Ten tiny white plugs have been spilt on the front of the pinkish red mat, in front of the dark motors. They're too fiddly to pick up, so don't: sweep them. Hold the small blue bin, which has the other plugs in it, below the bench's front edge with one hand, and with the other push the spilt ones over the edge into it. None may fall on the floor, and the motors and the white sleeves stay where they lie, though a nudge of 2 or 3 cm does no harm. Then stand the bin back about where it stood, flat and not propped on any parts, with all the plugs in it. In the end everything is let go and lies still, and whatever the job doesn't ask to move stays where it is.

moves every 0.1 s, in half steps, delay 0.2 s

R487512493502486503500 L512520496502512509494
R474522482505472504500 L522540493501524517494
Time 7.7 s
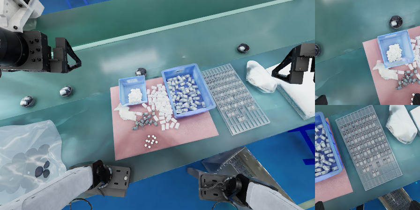C567 R576563295504590544599500489095 L437561306502588547600501494094

R458532475508458507500 L534558489502534526489
R450524471513448507500 L537558492506540531492
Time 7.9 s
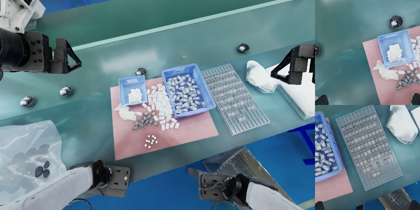C567 R575566294502590543600501493095 L439564305501589546599504490089

R446520473517444509500 L533558497509542534489
R443524476517440509500 L531556501511542534492
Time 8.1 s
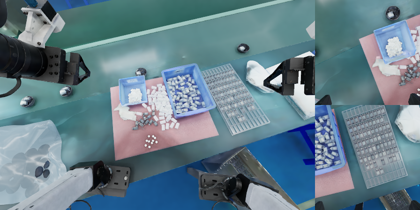C567 R572569291495590544600504503095 L443570303501589545597509479082

R442526477517440509500 L530558502511542534489
R439526477517438509500 L530558502513542536492
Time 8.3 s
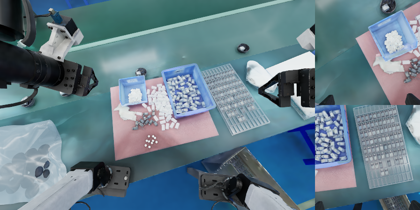C567 R569572289488588545599506516095 L446575302500589545593517468075

R440524475519438511500 L531556504513542536489
R439524474519438511500 L531554504513542536492
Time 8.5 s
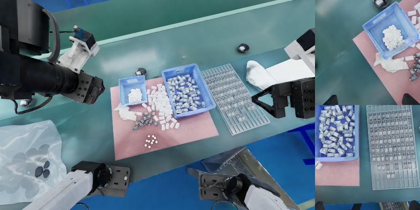C567 R566575286480587545595507529095 L449581301498589546587524457068

R440526471517438512500 L531556504511542534489
R437526468517438512500 L531556504511540534492
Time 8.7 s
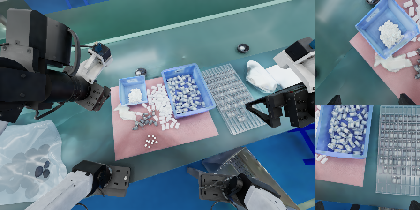C567 R562578284472585544591509542095 L452587300497588547578532447061

R436526466515438513500 L532556503511540534489
R435524462515438513500 L532556503511540534492
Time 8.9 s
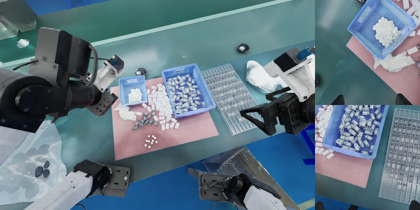C567 R559581283464583542584509554095 L455593299495587548568538438054

R434524460515440516500 L532556503511540534489
R434526457515440516500 L532556503513540533492
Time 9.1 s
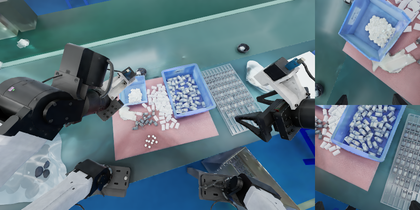C567 R556584281457581539575508566095 L459598298494587550557544431047

R433526456513440517500 L535556503513542533489
R436524456513440517500 L535560503510540533492
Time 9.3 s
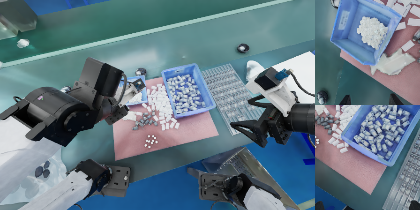C567 R552587279450579535565508575095 L462603297493585552545549425040

R433522456513440517500 L534558504510538533490
R434526455511442517500 L532556505509538531493
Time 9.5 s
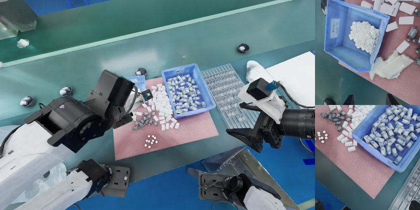C567 R549590276444577531554506584095 L465609296492584554531553421033

R435526452509442518500 L521534507509524521500
R436526453508444519500 L509512511509512511500
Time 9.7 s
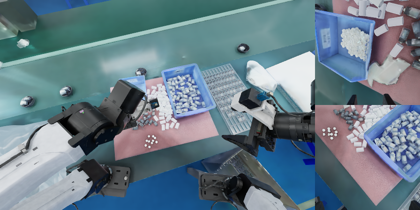C567 R545593274439575524541504591095 L468614296491583555518555419027

R440524455508446519500 L501498512508504504500
R443522456506448518500 L498498507505502504500
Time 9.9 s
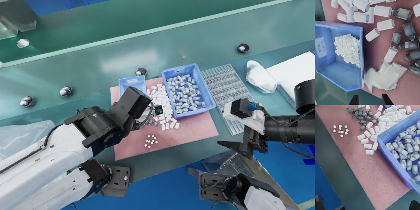C567 R541596271434574517528503596095 L469616296491582556512557419026

R457510468505464516500 L496502501
R473498478503480513500 L493504498
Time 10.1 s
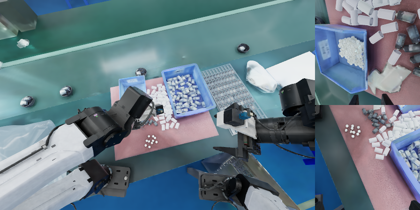C567 R537599268431572509514502599095 L469615297492581558512559420026

R483490485499492511500 L493504498
R485490487496496511500
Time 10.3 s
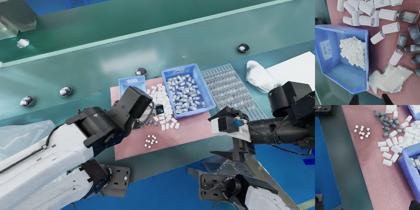C567 R536600267430571505507500600095 L469615297491581558511559420026

R485490487494496512500
R485490487493498511500
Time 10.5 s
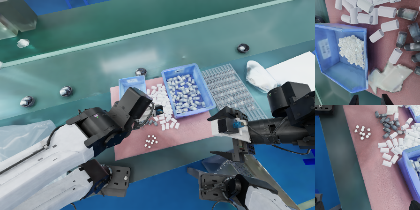C567 R536600267430571505506499600095 L469616297490581558510559420026

R486492485492498509500
R489492486492500506500
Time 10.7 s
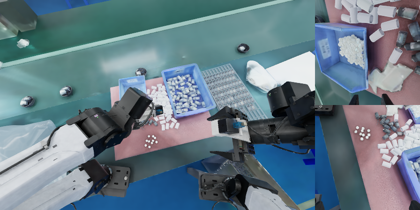C567 R535600267428569505506498600095 L469616297490581558510559420026

R494496489494500505500
R497498492
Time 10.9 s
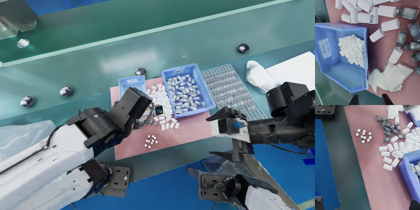C567 R534599266427568504505500600095 L469616297490581558510559420026

R499500496
hold
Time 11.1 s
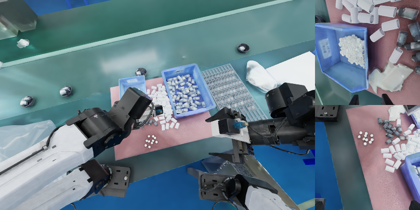C567 R534599266426567503505501600095 L469616297490581558510559420026

hold
hold
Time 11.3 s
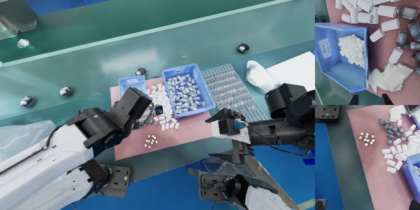C567 R534598265426567502505502600095 L469616297490581558510559420026

hold
L500516513
L498532527
L500552543
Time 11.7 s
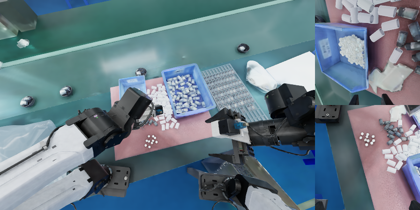C567 R534598265426567502505502600095 L469616297491580559510559420026

L502562554
L509556554
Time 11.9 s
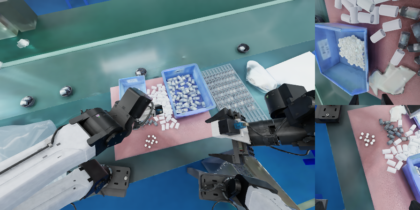C567 R534599265426567502505502600095 L467620300488581558510559420026

L512546551504504492500
L516534546505504491500
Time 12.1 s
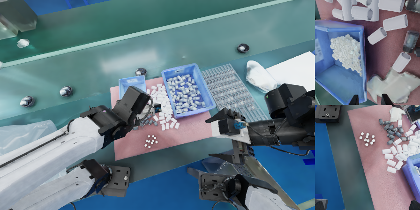C567 R534599265426567502505502600095 L466625303486581556510558419026

L513532540504504492500
L514522527502504493500
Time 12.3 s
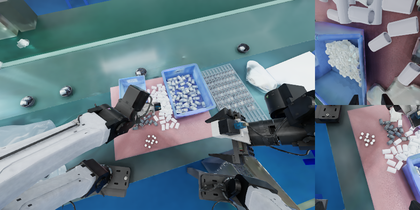C567 R534599265426567502505502600095 L466629306487581557511558420026

L512512516501504494500
L512506509501504494500
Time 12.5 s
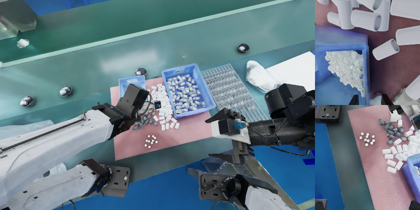C567 R534599265426567502505502600095 L466631308488581558511559420026

L508506504
L505508504
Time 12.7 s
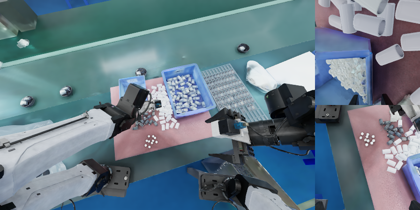C567 R534599265426567502505502600095 L467630309489580559511560421026

L503508500
L503508500
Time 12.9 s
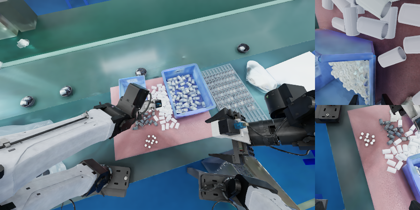C567 R534599265426567502505502600095 L467630310489580560511561421026

L502506499
hold
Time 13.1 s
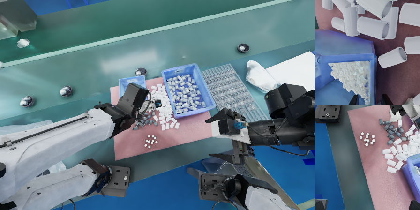C567 R534599265426567502505502600095 L467631310490580559511560421026

hold
hold
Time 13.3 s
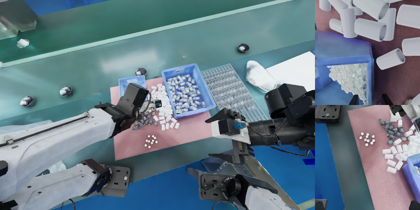C567 R534599265426567502505502600095 L467631310490580559511559420026

L500502497500500500489
L499502496500500500489
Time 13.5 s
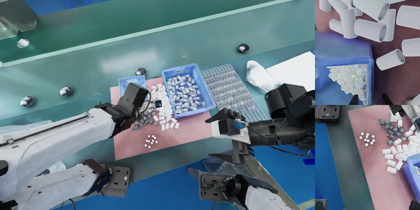C567 R534599265426567502505502600095 L468631310491580559511559420026

L499502496500500500479
L500500497500500500484
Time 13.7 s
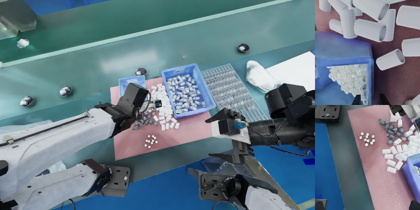C567 R534599265426567502505502600095 L467632309490581558511559420016

hold
hold
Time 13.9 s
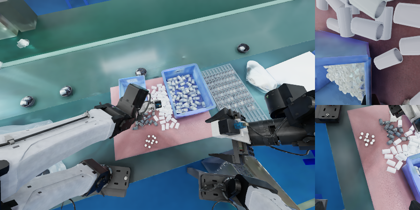C567 R534599265426567502505502600095 L467632310491580559511560420002

hold
hold
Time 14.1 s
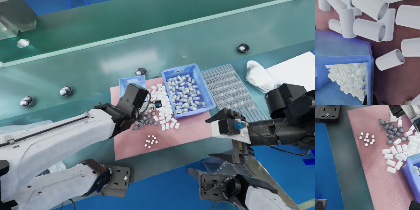C567 R534599265426567502505502600095 L467632310491580559511560420002

L498480497
L498460497
L498436497
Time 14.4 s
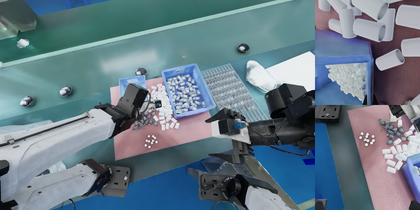C567 R534599265426567502505502600095 L467632309491580559511559420002

L501416504
L504428512
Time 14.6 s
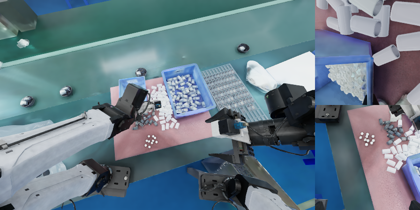C567 R534599265426567502505502600095 L467629307490582556510557419002

L504450512
L501476507
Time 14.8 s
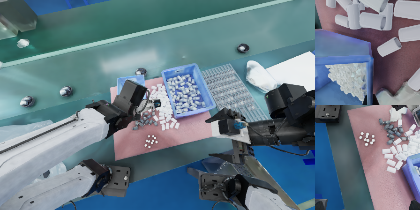C567 R534599265426567502505502600095 L467623308491581557511558419002

L502482509
L505478514506500498499
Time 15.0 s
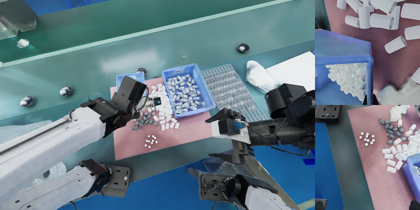C567 R534599265426567502505502600095 L467623307490582556510557418002

L508476517509498498499
L509476518509498498499
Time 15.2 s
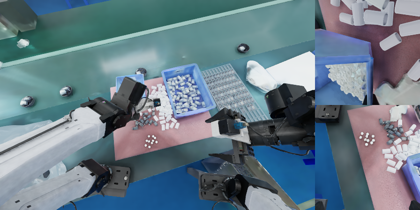C567 R534599265426567502505502600095 L466623307490583555510556418002

L507480515509498498499
L500488510506498498499
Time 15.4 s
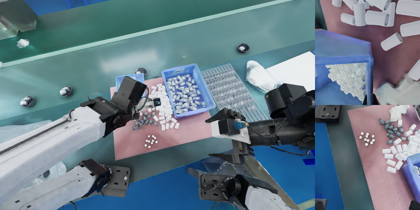C567 R534599265426567502505502600095 L467622308490582556510557418002

L496494505
L498496504
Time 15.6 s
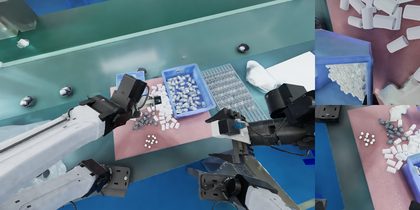C567 R534599265426567502505502600095 L467621308491582557510557419002

L500498503
hold
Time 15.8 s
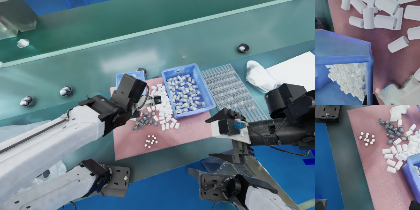C567 R534599265426567502505502600095 L467620309491581557511558419002

hold
hold
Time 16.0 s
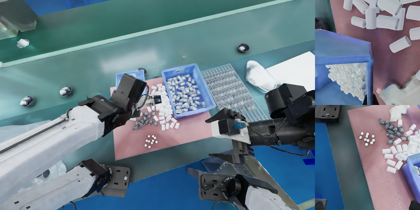C567 R534599265426567502505502600095 L467620309491581558511559420002

hold
hold
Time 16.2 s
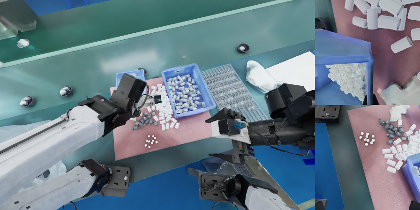C567 R534599265426567502505502600095 L467620309491581558511559420002

hold
L508504461498498501499
L518504425498496501499
L526506386496494501499
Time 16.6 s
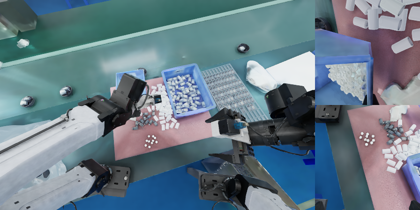C567 R534599265426567502505502600095 L468620309491580559512560421002

L520510366492488503499
L507514363491480505499
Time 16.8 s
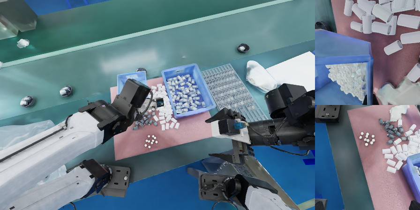C567 R534599265426567502505502600095 L473618302494579561510561421002

L497518363491476507499
L485518370493472511499
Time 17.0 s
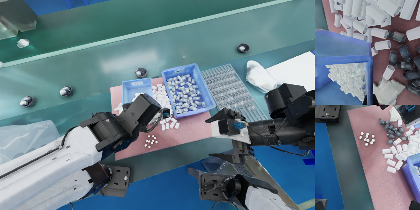C567 R534599265426567502505502600095 L478618291497580560510560421002

L481510378496470511499
L483504384499470511499
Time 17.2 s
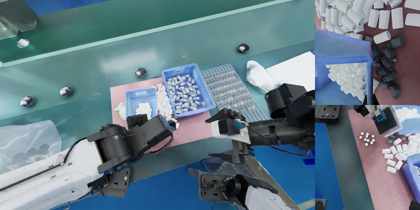C567 R534599265426567502505502600095 L481620279497582558511558419002

L490494389500468510499
L493492387502470509499
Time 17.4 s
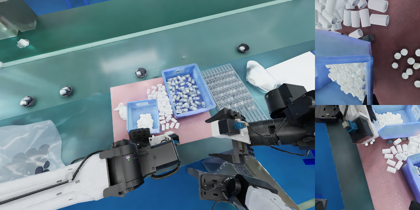C567 R534599265426567502505502600095 L483621269495583556512556418002

L492492382503468510499
L490496376500470510499
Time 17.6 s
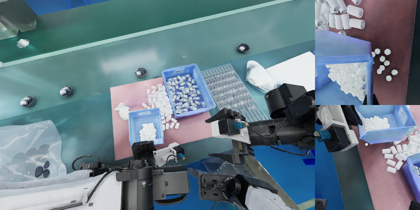C567 R534599265426567502505502600095 L486620259494583556514556418002

L488496377500472513499
L485496380498474514499
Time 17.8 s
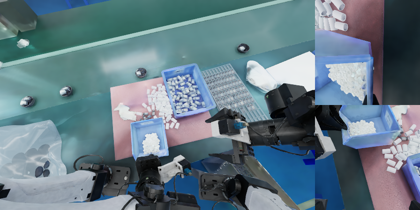C567 R534599265426567502505502600095 L490621248494583555517555418002

L486494384499476516499
L486496387498480517499
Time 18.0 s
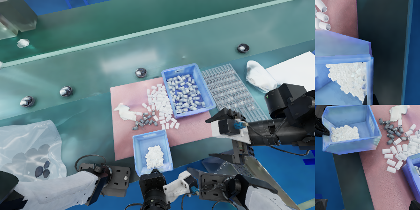C567 R534599265426567502505502600095 L493621236495585553520553417002

L487496389499482518499
R483508498500506500500 L487498391500486520499
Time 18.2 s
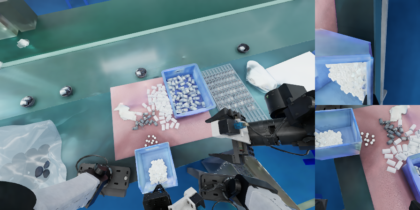C567 R534599265426567502505502600095 L496621228495586550522550416002

R464516495501512502500 L487500391503488520499
R447520493502518503500 L478528413507490522499
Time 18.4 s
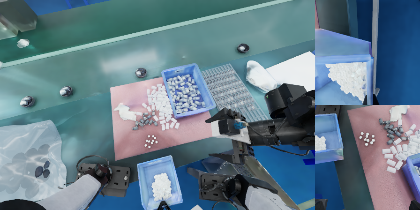C567 R534599265426567502505502600095 L499622214495589546525545414002

R440516501504524505500 L473554435511490524499
R441512513503530508500 L460586475517490525499
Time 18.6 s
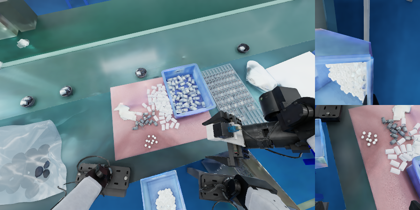C567 R529602262427569502505502600095 L502623202496590543526542413002

R439510519500532510500 L462602497520492522499
R440510524500536510500 L462610509519494518499
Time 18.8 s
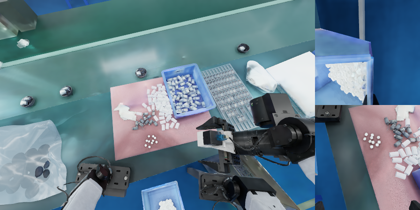C567 R525605260428569506508500600095 L501629198492589544525545414002

R440510527502536509500 L459614516519496518499
R436512529502540509500 L456612529519496518499
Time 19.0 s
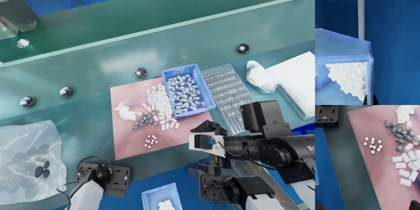C567 R520607259427568508512502599095 L501637196491588546526547415002

R431508536505544509500 L457606533519496518499
R420510537506550511500 L455574556518498517499
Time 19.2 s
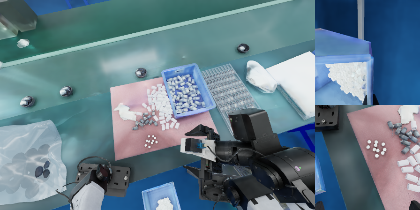C567 R515610257427568510516502599095 L500647196490587548526549417002

R409508540509556515500 L452544572518498517499
R407500547512558519500 L451514584517498515499
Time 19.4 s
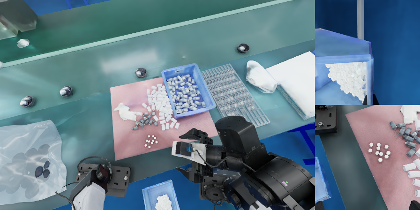C567 R510614255430570512520503598095 L499655197489587549526550417002

R408492554514560522500 L458496586517500515499
R433472560514552525500 L469486565514502512499
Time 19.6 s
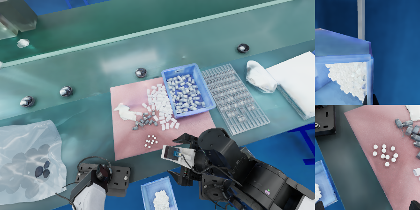C567 R504619252432572516525502597095 L496658202487586550526551418002

R453456557516540528500 L478480543513504510499
R471446550515530529500 L480482530513506510499
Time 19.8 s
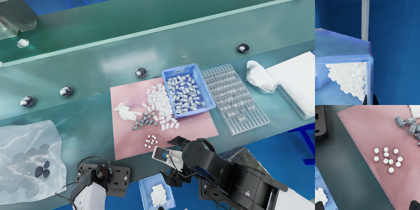C567 R499623253436574522534502594095 L494658206485585550527552419002

R475448537512520526500 L476482531514506515499
R481458528509512521500 L472482532515504516499
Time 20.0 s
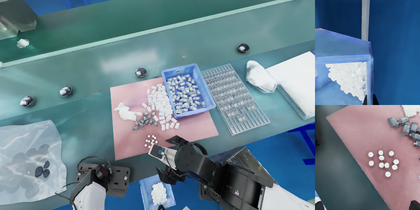C567 R498622256436571528541500591095 L495658206487586549528551419002

R482462522509508518500 L470482533515504516499
R483468518507506515500 L470482533515504516499
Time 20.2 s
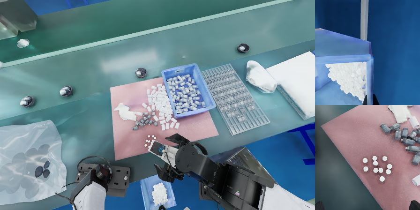C567 R497621257435569531543500590095 L496658206488586549527551418002

R486476511506504511500 L472482529514502515499
R492484506503502508500 L479484522511500511499
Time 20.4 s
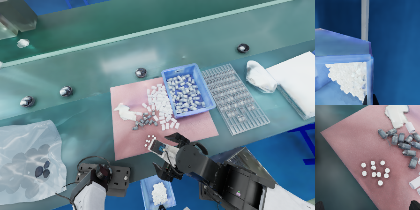C567 R496618258433566533545501590095 L495658207487585551525553419002

R494490502 L487488515508500507499
R498494501 L490492510505500504499
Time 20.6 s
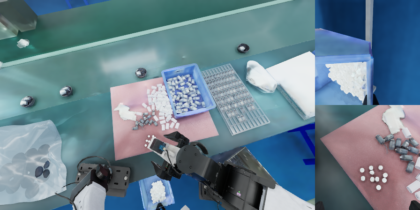C567 R496617259432564535546501589095 L493657209485583553523556420002

L495496504
hold
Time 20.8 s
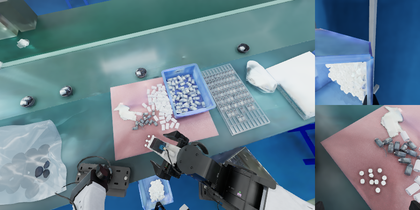C567 R495616260431563535546501589095 L492656210483582555522557421002

hold
hold
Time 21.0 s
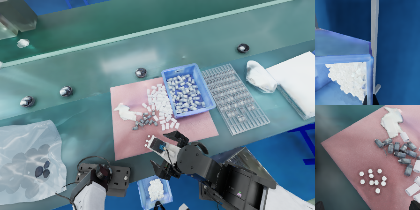C567 R495616260431563535546501589095 L492656210483581556522558422002

hold
hold
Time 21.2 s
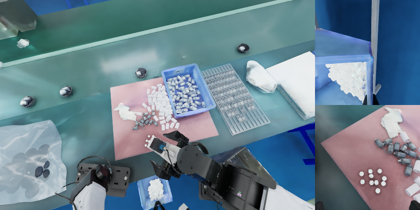C567 R495616260431563535546501589095 L492656210483581556522558422002

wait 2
R488510507502500503500
R475516517505500506500
R460524526508502514494
R450530534512502519494
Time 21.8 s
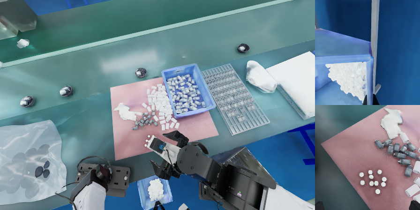C567 R494616260430562536546501589095 L492656210483581556522558422002

R444518539515504526493
R436502545519504534500
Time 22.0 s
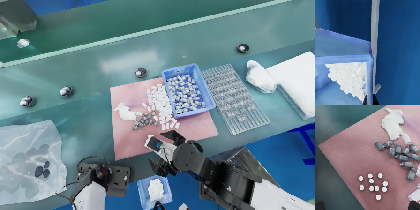C567 R492623261431563535546501589089 L492656210483581556523558422002

R428482551523506540495
R429480552525506542500
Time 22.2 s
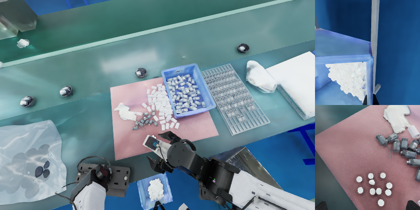C567 R489628263430562536546501589086 L492656210483581556523558422002

R436488547523506540500
R440490547522506538500
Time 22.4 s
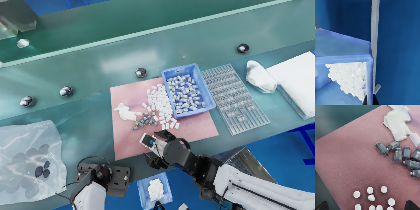C567 R484631266427557538547500588083 L492656210483581556523558422002

R451488538520506535500
R462484532517506532500
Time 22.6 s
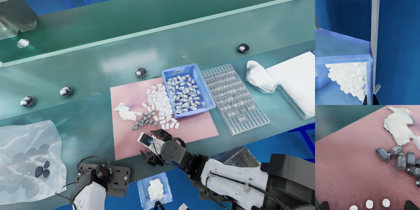C567 R481635268425553540547500588083 L492656210483581556523558422002

R480498520512504521500
R491510515508504514500
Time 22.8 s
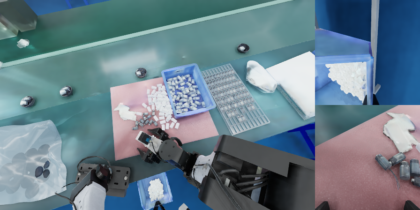C567 R478635270422546542548501588083 L492656210483581555523558422002

R496510511505504506500
R502510506
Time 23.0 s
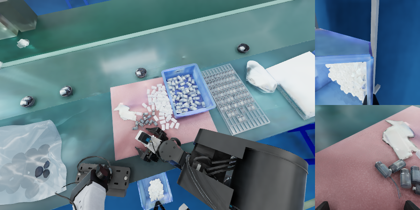C567 R476635271420541543548501588083 L492656210483582555523558422002

R505510504
R505510504
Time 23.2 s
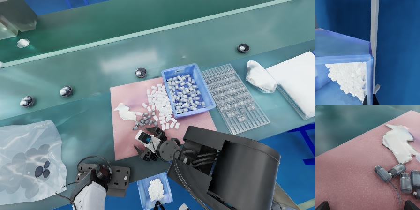C567 R476635272419539544548501588083 L492656210483582555523558422002

R505510504
R505510504
R505510504
R506510501
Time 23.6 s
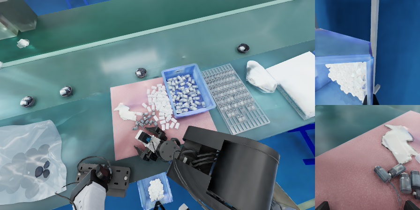C567 R476635272419539544548501587083 L492656210483582555523558422002

R506510501
R504510499
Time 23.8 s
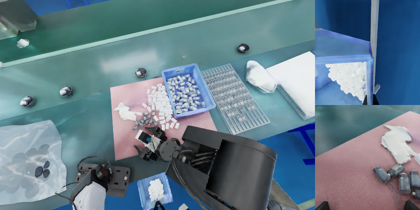C567 R476635272419538545549501587083 L492656210483582555523558422002

R504510499
R504510499
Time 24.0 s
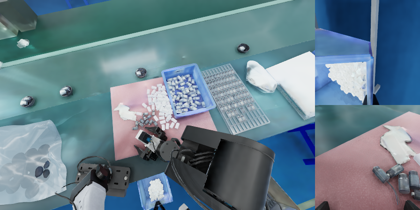C567 R476635272419538545549501587083 L492656210483582555523558422002

R504510499
R503510498
R504510499
R504510499
R504510499
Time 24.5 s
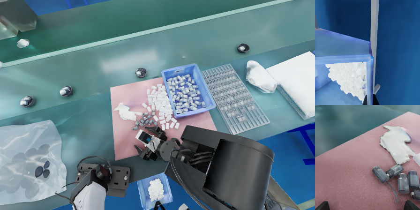C567 R476635272419538545549501587083 L492656210483582555523558422002

R503510498
R503508498
R503508498
R504508499
R496508478499486496492
R488508456499470496492
R482508431499454496489
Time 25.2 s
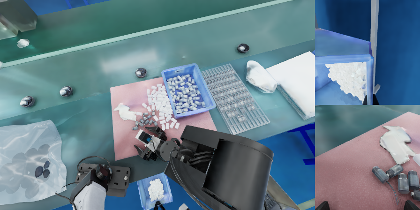C567 R476635272419538545549501587080 L492656210483582555523558422002

R481508411499440496493
R485510395498430497489
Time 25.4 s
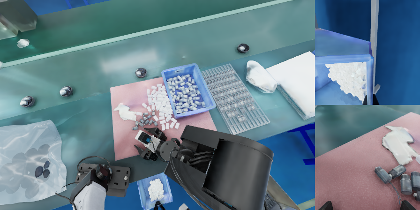C567 R475635271417538541545500589073 L492656210483582555523558422002

R490510383498424497493
R498510383498422497489
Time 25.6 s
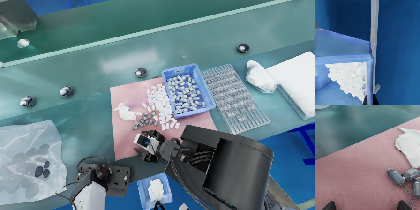C567 R473635266413538531533500594066 L492656210483582555523558422002

R505512382498424497492
R509508384496428498488
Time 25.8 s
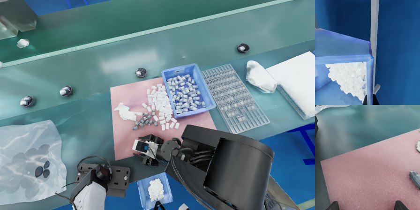C567 R472636260409538517518499598059 L492656210483582555523558422002

R515508385495430496492
R521506390495436496489
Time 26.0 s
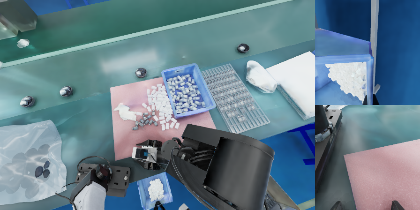C567 R472636254407538504503498600052 L492656210483582555523558422002

R527506391495438496493
R530506398494446495495
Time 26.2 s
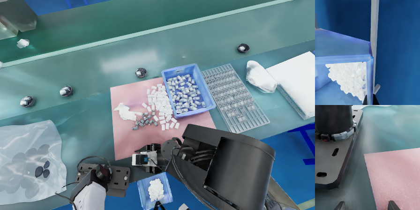C567 R472636248408538492490498599045 L492656210483582555523558422002

R532506404494452495500
R531504410494460495500
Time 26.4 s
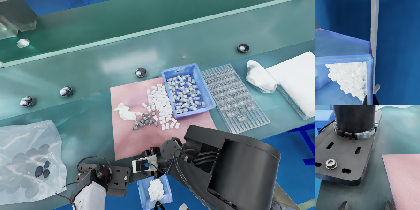C567 R473636243409537481479498598041 L492656210483582555523558422002

R533504416495464496500
R533504421495470496500
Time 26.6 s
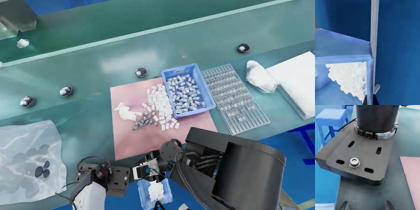C567 R474636238411538473471498596040 L492656210483582555523558422002

R531504425495472496500
R526500432496476498491
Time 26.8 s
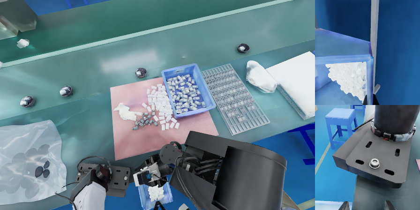C567 R475636233413538468465499594040 L492656210483582555523558422002

R524500436493478498491
R523500442493484498487
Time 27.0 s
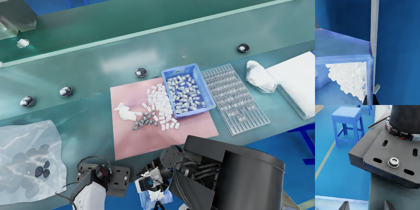C567 R477636229415539464460498592036 L492656210483582555523558422002

R521500446493486498491
R517500459493490498495
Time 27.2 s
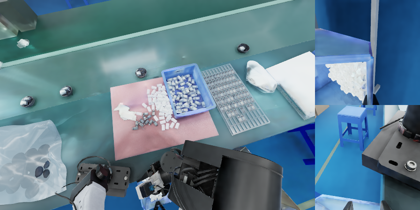C567 R478636226416539461457498590028 L492656210483582555523558422002

R512496476493494498500
R511498484492498496500
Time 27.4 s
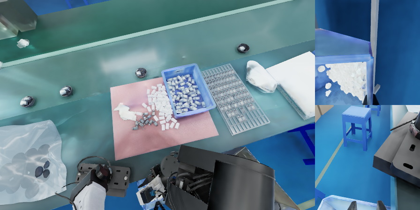C567 R479637222418539459454497589023 L492656210483582555523558422002

R512500486492498496500
R510498487492498496500
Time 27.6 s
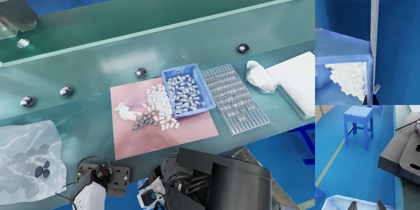C567 R479637222418539458454497589023 L492656210483582555523558422002

R510498487492496496500
R507498487493496498500
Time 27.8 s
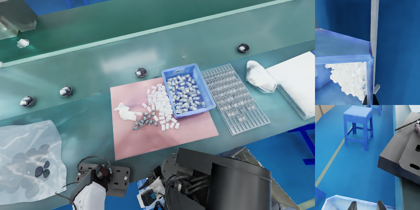C567 R479637222417539459454498589023 L492656210483582555523558422002

R506498488493496498500
R504496489
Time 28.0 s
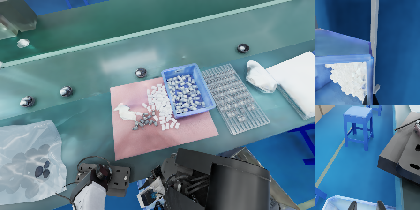C567 R479636222418539459455499589023 L492656210483582555523558422002

R502498493
R504498495
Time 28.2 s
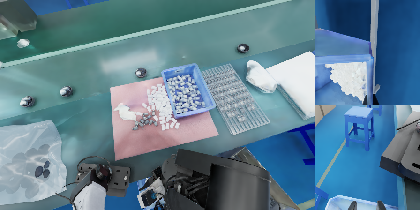C567 R479636221418539458454500589023 L492656210483582555523558422002

R502482496
R502468499
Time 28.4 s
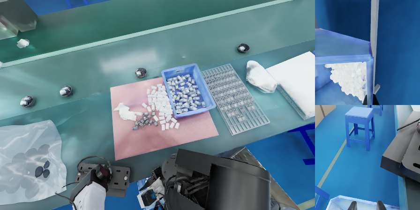C567 R479636221418538457454501589023 L492656210483582555523558422002

R506446505501500502500
R508428514504502505500
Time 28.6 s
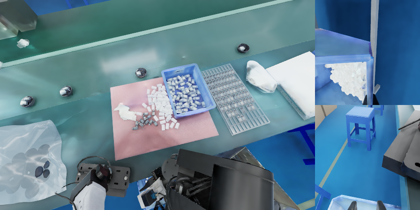C567 R481636220420541456454504589023 L492656210483582555523558422002

R512424529506506505500
R528440536507508499500
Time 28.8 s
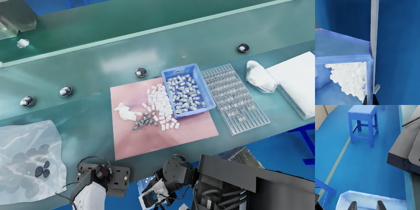C567 R482633220420541456454505589023 L492656210483582555523558422002

R545466541505510491506
R555480541506510488506
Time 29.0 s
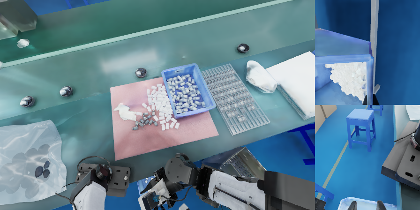C567 R483624223417539460457503590023 L492656210483582555523558422002

R559482540505510486507
R559478540506508488500
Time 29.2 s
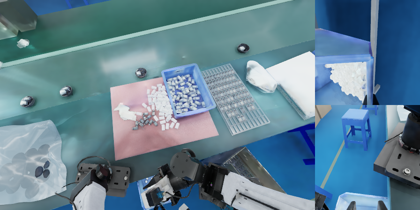C567 R487622227417542464462505592029 L492656210483582555523558422002

R557468541508508491506
R554458544509506493500
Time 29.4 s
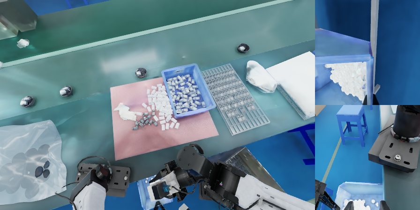C567 R491622230417545467466507594031 L492656210483582555523558422002

R558452546511506494506
R562450548511506494500
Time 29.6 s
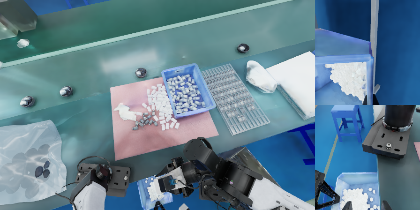C567 R497620235418550473473508596036 L492656210483582555523558422002

R568446548514506495507
R574442549515504493505
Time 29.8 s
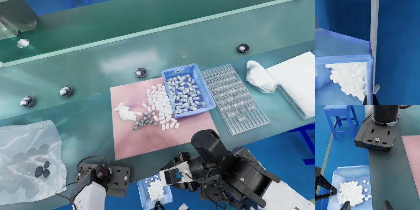C567 R502617240418553478480509598039 L492656210483582555523558422002

R580438551517504492509
R586436555517504492506
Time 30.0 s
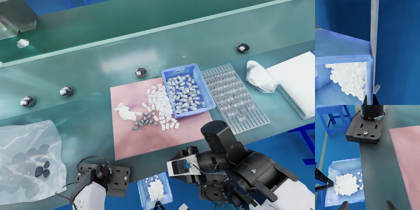C567 R508614246419557484488510599044 L492656210483582555523558422002

R591434559520506490509
R596434562521506488506
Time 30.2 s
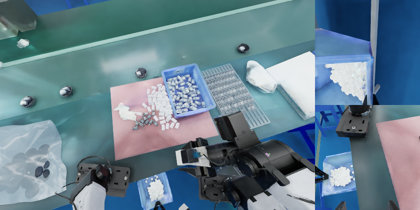C567 R515610252420560490495511599049 L492656210483582555523558422002

R591440559523504484508
R586446555522502483505
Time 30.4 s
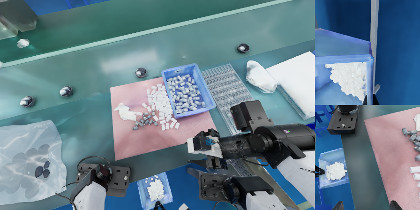C567 R523606259421562495503511599055 L492656210483582555523558422002

R555464528519496485500
R529478511515492491500
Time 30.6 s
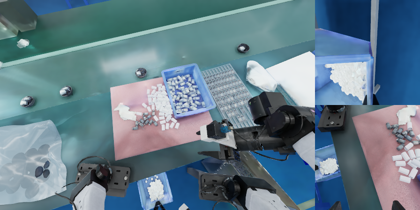C567 R530601264423564501509508599059 L492656210483582555523558422002

R512490499514490495500
R508490504514492495500
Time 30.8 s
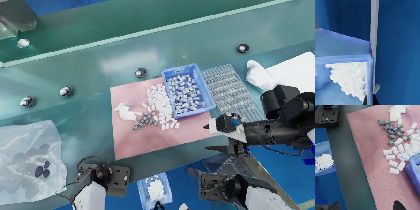C567 R533600265425566501509508599059 L492656210483582555523558422002

R507490509515494496500
R506490511515494496500
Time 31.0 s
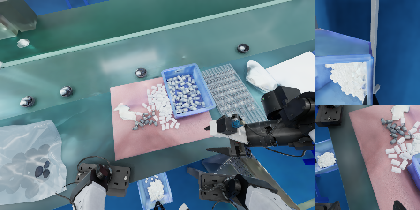C567 R533600264425566500507508599059 L492656210483582555523558422002

R506490511513496497500
R503492508510498497500
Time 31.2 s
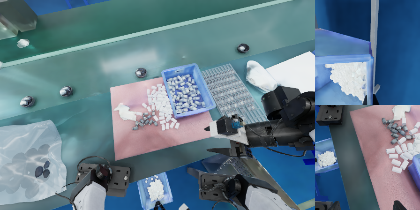C567 R533600264425566500506507600059 L492656210483582555523558422002

R504496505506500498500
R502498503
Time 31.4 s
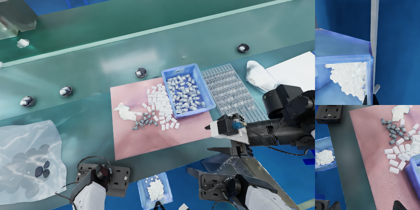C567 R533599265426567501504503600059 L492656210483582555523558422002

hold
hold
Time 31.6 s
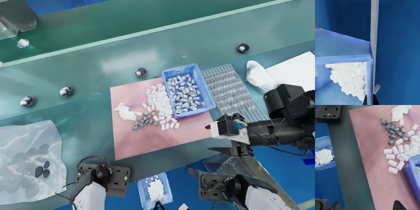C567 R534599265426567502504502600059 L492656210483582555523558422002

hold
L507502479
L512502457498500501499
L517490441496498501499
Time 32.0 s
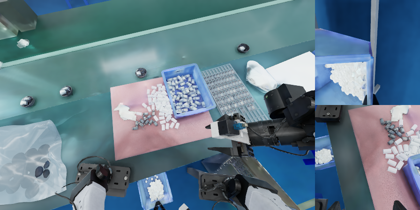C567 R534599265426567502504502600059 L492656210484582555523557421002

L508480438
L494444469502496509499
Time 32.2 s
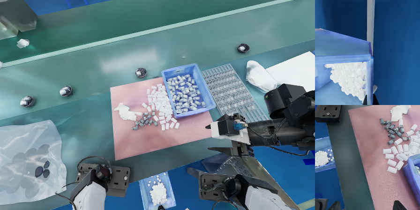C567 R534599265426567502504502600059 L497654203487585552524553419002

L486412495502496509499
L481386515502496509499
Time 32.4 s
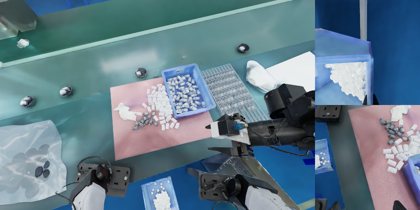C567 R534599265426567502504502600059 L499651197489586550524551417002

L488364514496496505499
L490364530496498505499
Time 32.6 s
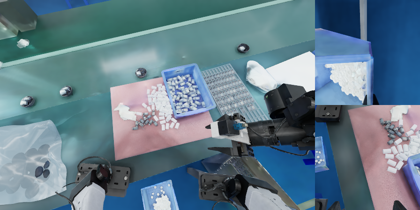C567 R534599265426567502504501600059 L498644198487586550524551418002

L486374551501498507499
L468412593507500509499
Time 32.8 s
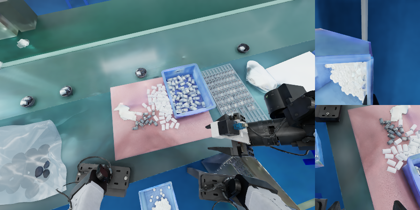C567 R534599265426567502504501600059 L499633197489588546526548416002

L458444622511500511499
L449476643514502512499
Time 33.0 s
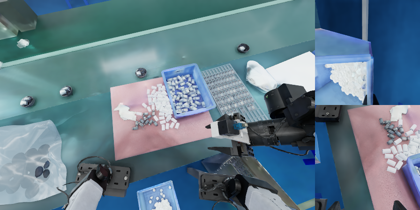C567 R534599265426567502504501600059 L498624202488589545527547416002

L454490647517504509499
L464496642515508506499
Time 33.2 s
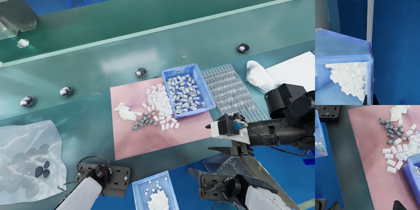C567 R534599265426567502505501600059 L493621213484587547527549417002

L473498638514510502499
L477500637513512500499
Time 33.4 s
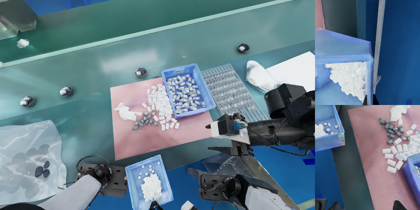C567 R534599265426567502505502600059 L488620225481585549526553419002

L480500637512516499499
L481502639510518500499
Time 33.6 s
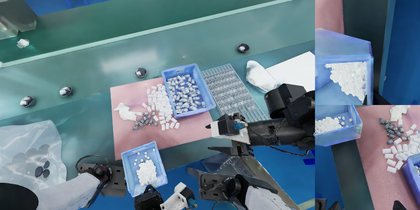C567 R534599265426567502505502600059 L485619236480584551527554421002

L484500642510522500499
L488500638510524500499
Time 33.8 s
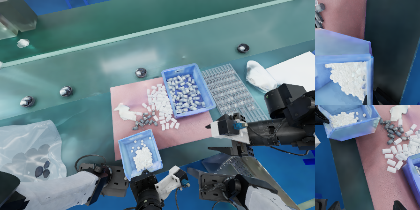C567 R534599265426567502505502600059 L481619247479583551527555421002

L490500637510526500499
L495500633510528500499
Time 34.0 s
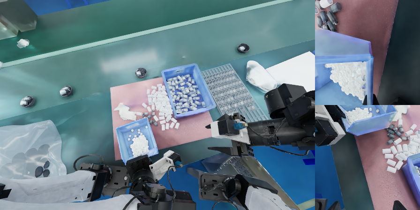C567 R534599265426567502505502600059 L478619258480584551527555421002

L499500632511530501499
L501498636513532500499
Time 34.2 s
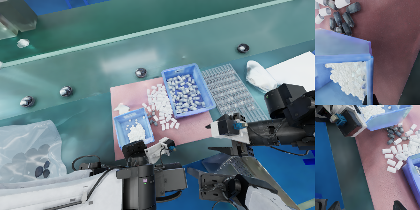C567 R534599265426567502505502600059 L475619265480584551527555421002

L504496642513532500499
L504494649514530499499
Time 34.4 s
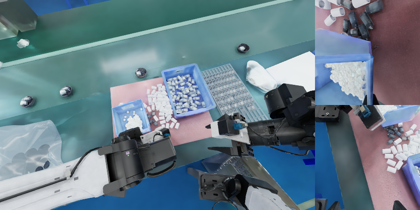C567 R534599265426567502505502600059 L471620277481584551524555420002

L508494653512530496499
L513502647511532494499
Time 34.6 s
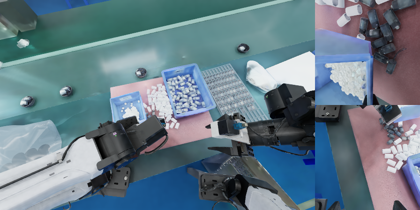C567 R534599265426567502505502600059 L467620286480583552521556420002

L518506641512530493499
L532512609516528488499
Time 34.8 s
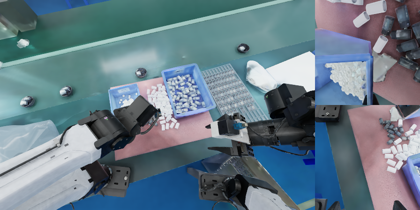C567 R534599265426567502505502600059 L463622295479584551518554418002

L542518584519522485499
L544508560521518484499
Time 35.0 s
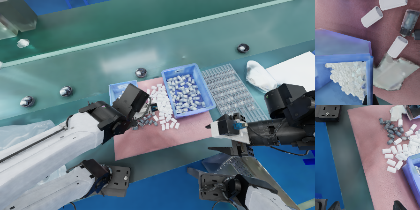C567 R534599265426567502505502600059 L461625302480585550514552416002

L536504543517512487499
L530496535516508488499
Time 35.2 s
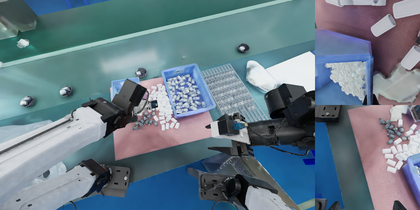C567 R534599265426567502505502600059 L463626305484584552511554417002

L526492533516504488499
L523494530514502489499
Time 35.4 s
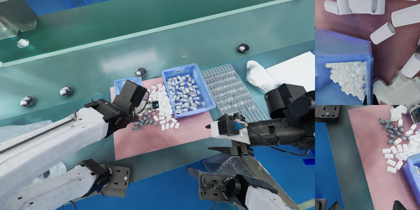C567 R534599265426567502505502600059 L464626306485583553510555417002

L521496527513502490499
L520494525511502491499
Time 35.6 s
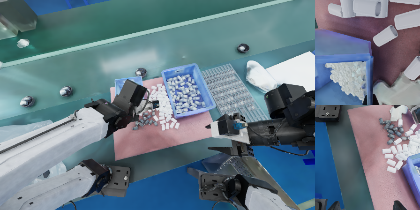C567 R534599265426567502505502600059 L464626306486583554510556417002

L517492522511502491499
L515490519509500493499
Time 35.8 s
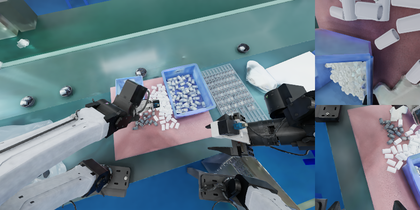C567 R534599265426567502505502600059 L465627307487583555510556418002

L510492513506500495499
L506496508
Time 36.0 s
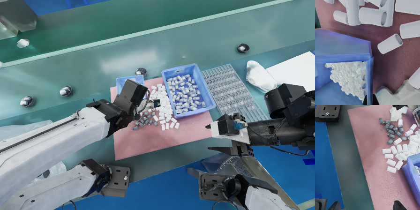C567 R534599265426567502505502600059 L466626308488582556510557419002

L502498503
hold
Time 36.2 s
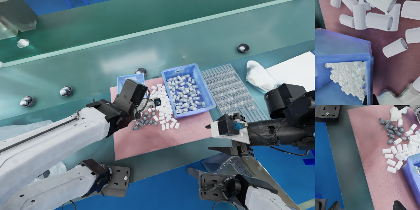C567 R534599265426567502505502600059 L467626309490581558511559420002

hold
hold
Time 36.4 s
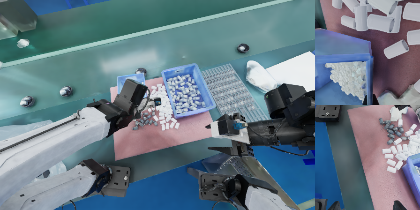C567 R534599265426567502505502600059 L467626309490581558511559420002

L500506500
L499514498
L499522498
L498528494
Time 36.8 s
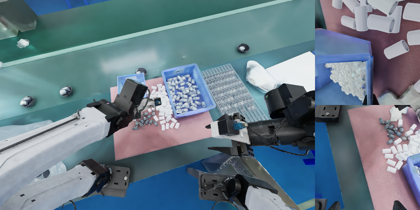C567 R534599265426567502505502600059 L467626309490581558511559420002

L498528494
L498526497
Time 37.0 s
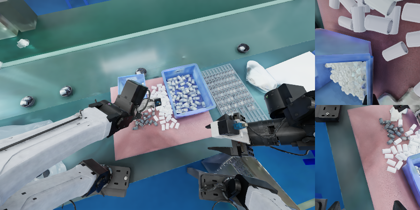C567 R534599265426567502505502600059 L467629309490581558511558420002

L498516501
L501506502
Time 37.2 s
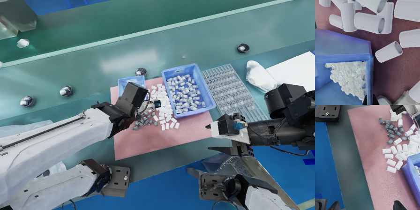C567 R534599265426567502505502600059 L466631308489581557511558419002

L500504500502500499525
L498504497500500500525
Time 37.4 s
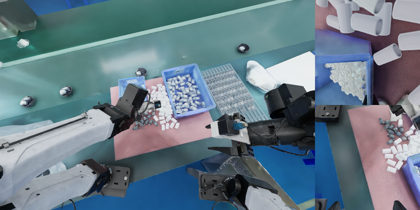C567 R534599265426567502505502600059 L467631309490581558511559420002

L496504495500500500517
L495508491
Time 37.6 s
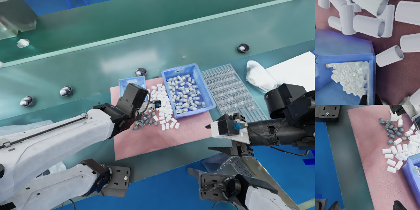C567 R534599265426567502505502600059 L467631310491580559512560421025

L495508491
L495504494
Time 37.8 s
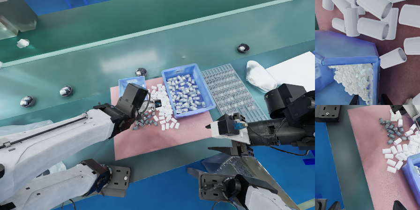C567 R534599265426567502505502600059 L467631309490580559512560421025

L497490487
L500476477
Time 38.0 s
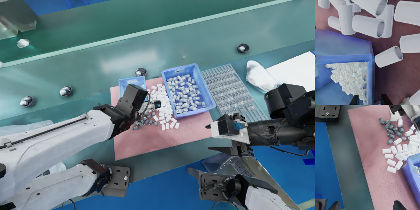C567 R534599265426567502505502600059 L467631309490580559512560421025

L502454463
L503438455
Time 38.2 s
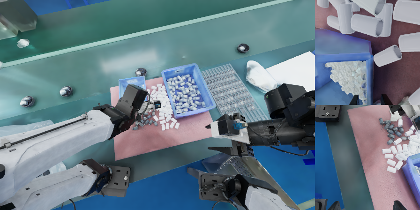C567 R534599265426567502505502600059 L467630308491580559511559420025

L500422447
L498408446497494502500
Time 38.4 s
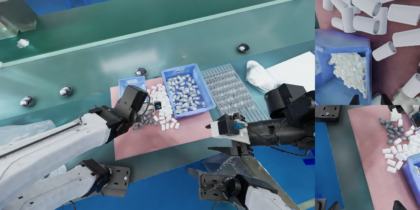C567 R534599265426567502505502600059 L468626305492580559511560421025

L495416451496492505500
L490432455495492506500
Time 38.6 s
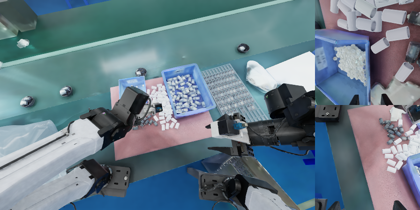C567 R534599265426567502505502600059 L470619301494580560511561421025

L481464466493492508500
L480484478495492509500
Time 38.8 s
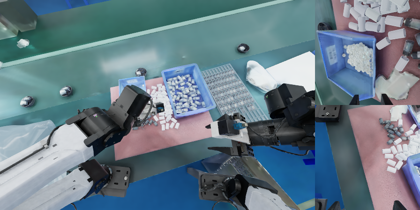C567 R534599265426567502505502600059 L471613298495579561511561421025

L484490489498492507500
L492486499501496504500
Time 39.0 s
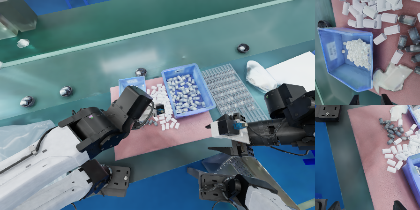C567 R534599265426567502505501600059 L469612296492581558511559420025

L495484504
L498484504
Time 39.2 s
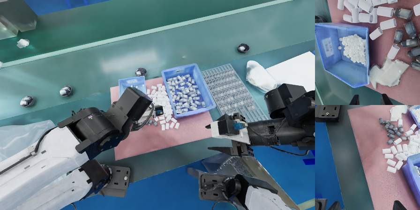C567 R534599265426567502505501600059 L469613295491581557511558419025

L499486506
L500490503
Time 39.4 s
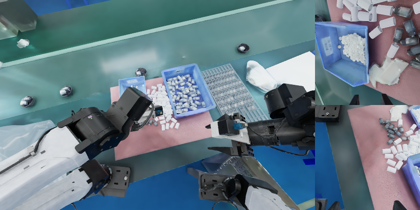C567 R534599265426567502505501600059 L468612295490581558511558420025

L500494503
hold
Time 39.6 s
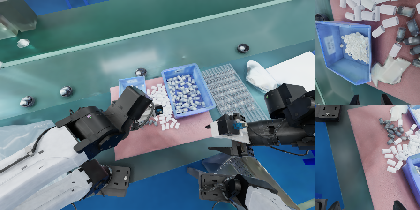C567 R534599265426567502505501600059 L468611296489581558511559420025

hold
hold
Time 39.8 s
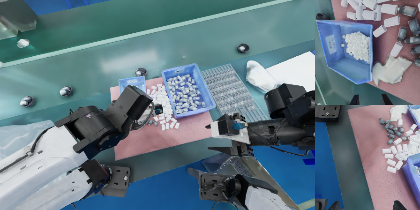C567 R534599265426567502505501600059 L468611296489581558511559420025

hold
hold
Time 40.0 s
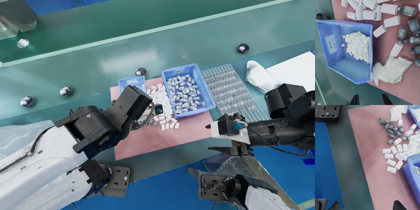C567 R534599265426567502505501600059 L468611296489581558511559420025

hold
hold
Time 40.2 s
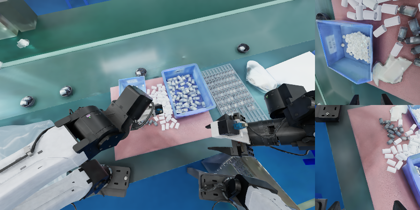C567 R534599265426567502505501600059 L468611296489581558511559420025

hold
hold
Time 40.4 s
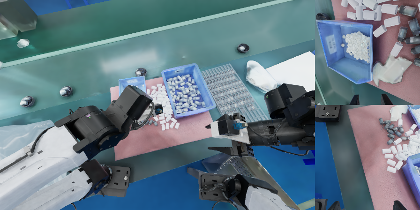C567 R534599265426567502505501600059 L468611296489581558511559420025

hold
hold
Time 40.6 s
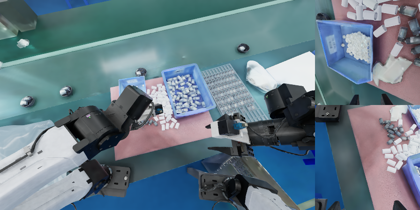C567 R534599265426567502505501600059 L468610296489580558511559420025

hold
hold
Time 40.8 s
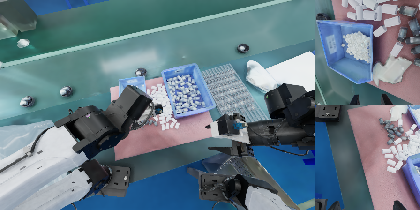C567 R534599265426567502505501600059 L468610296489580558511559420025

done
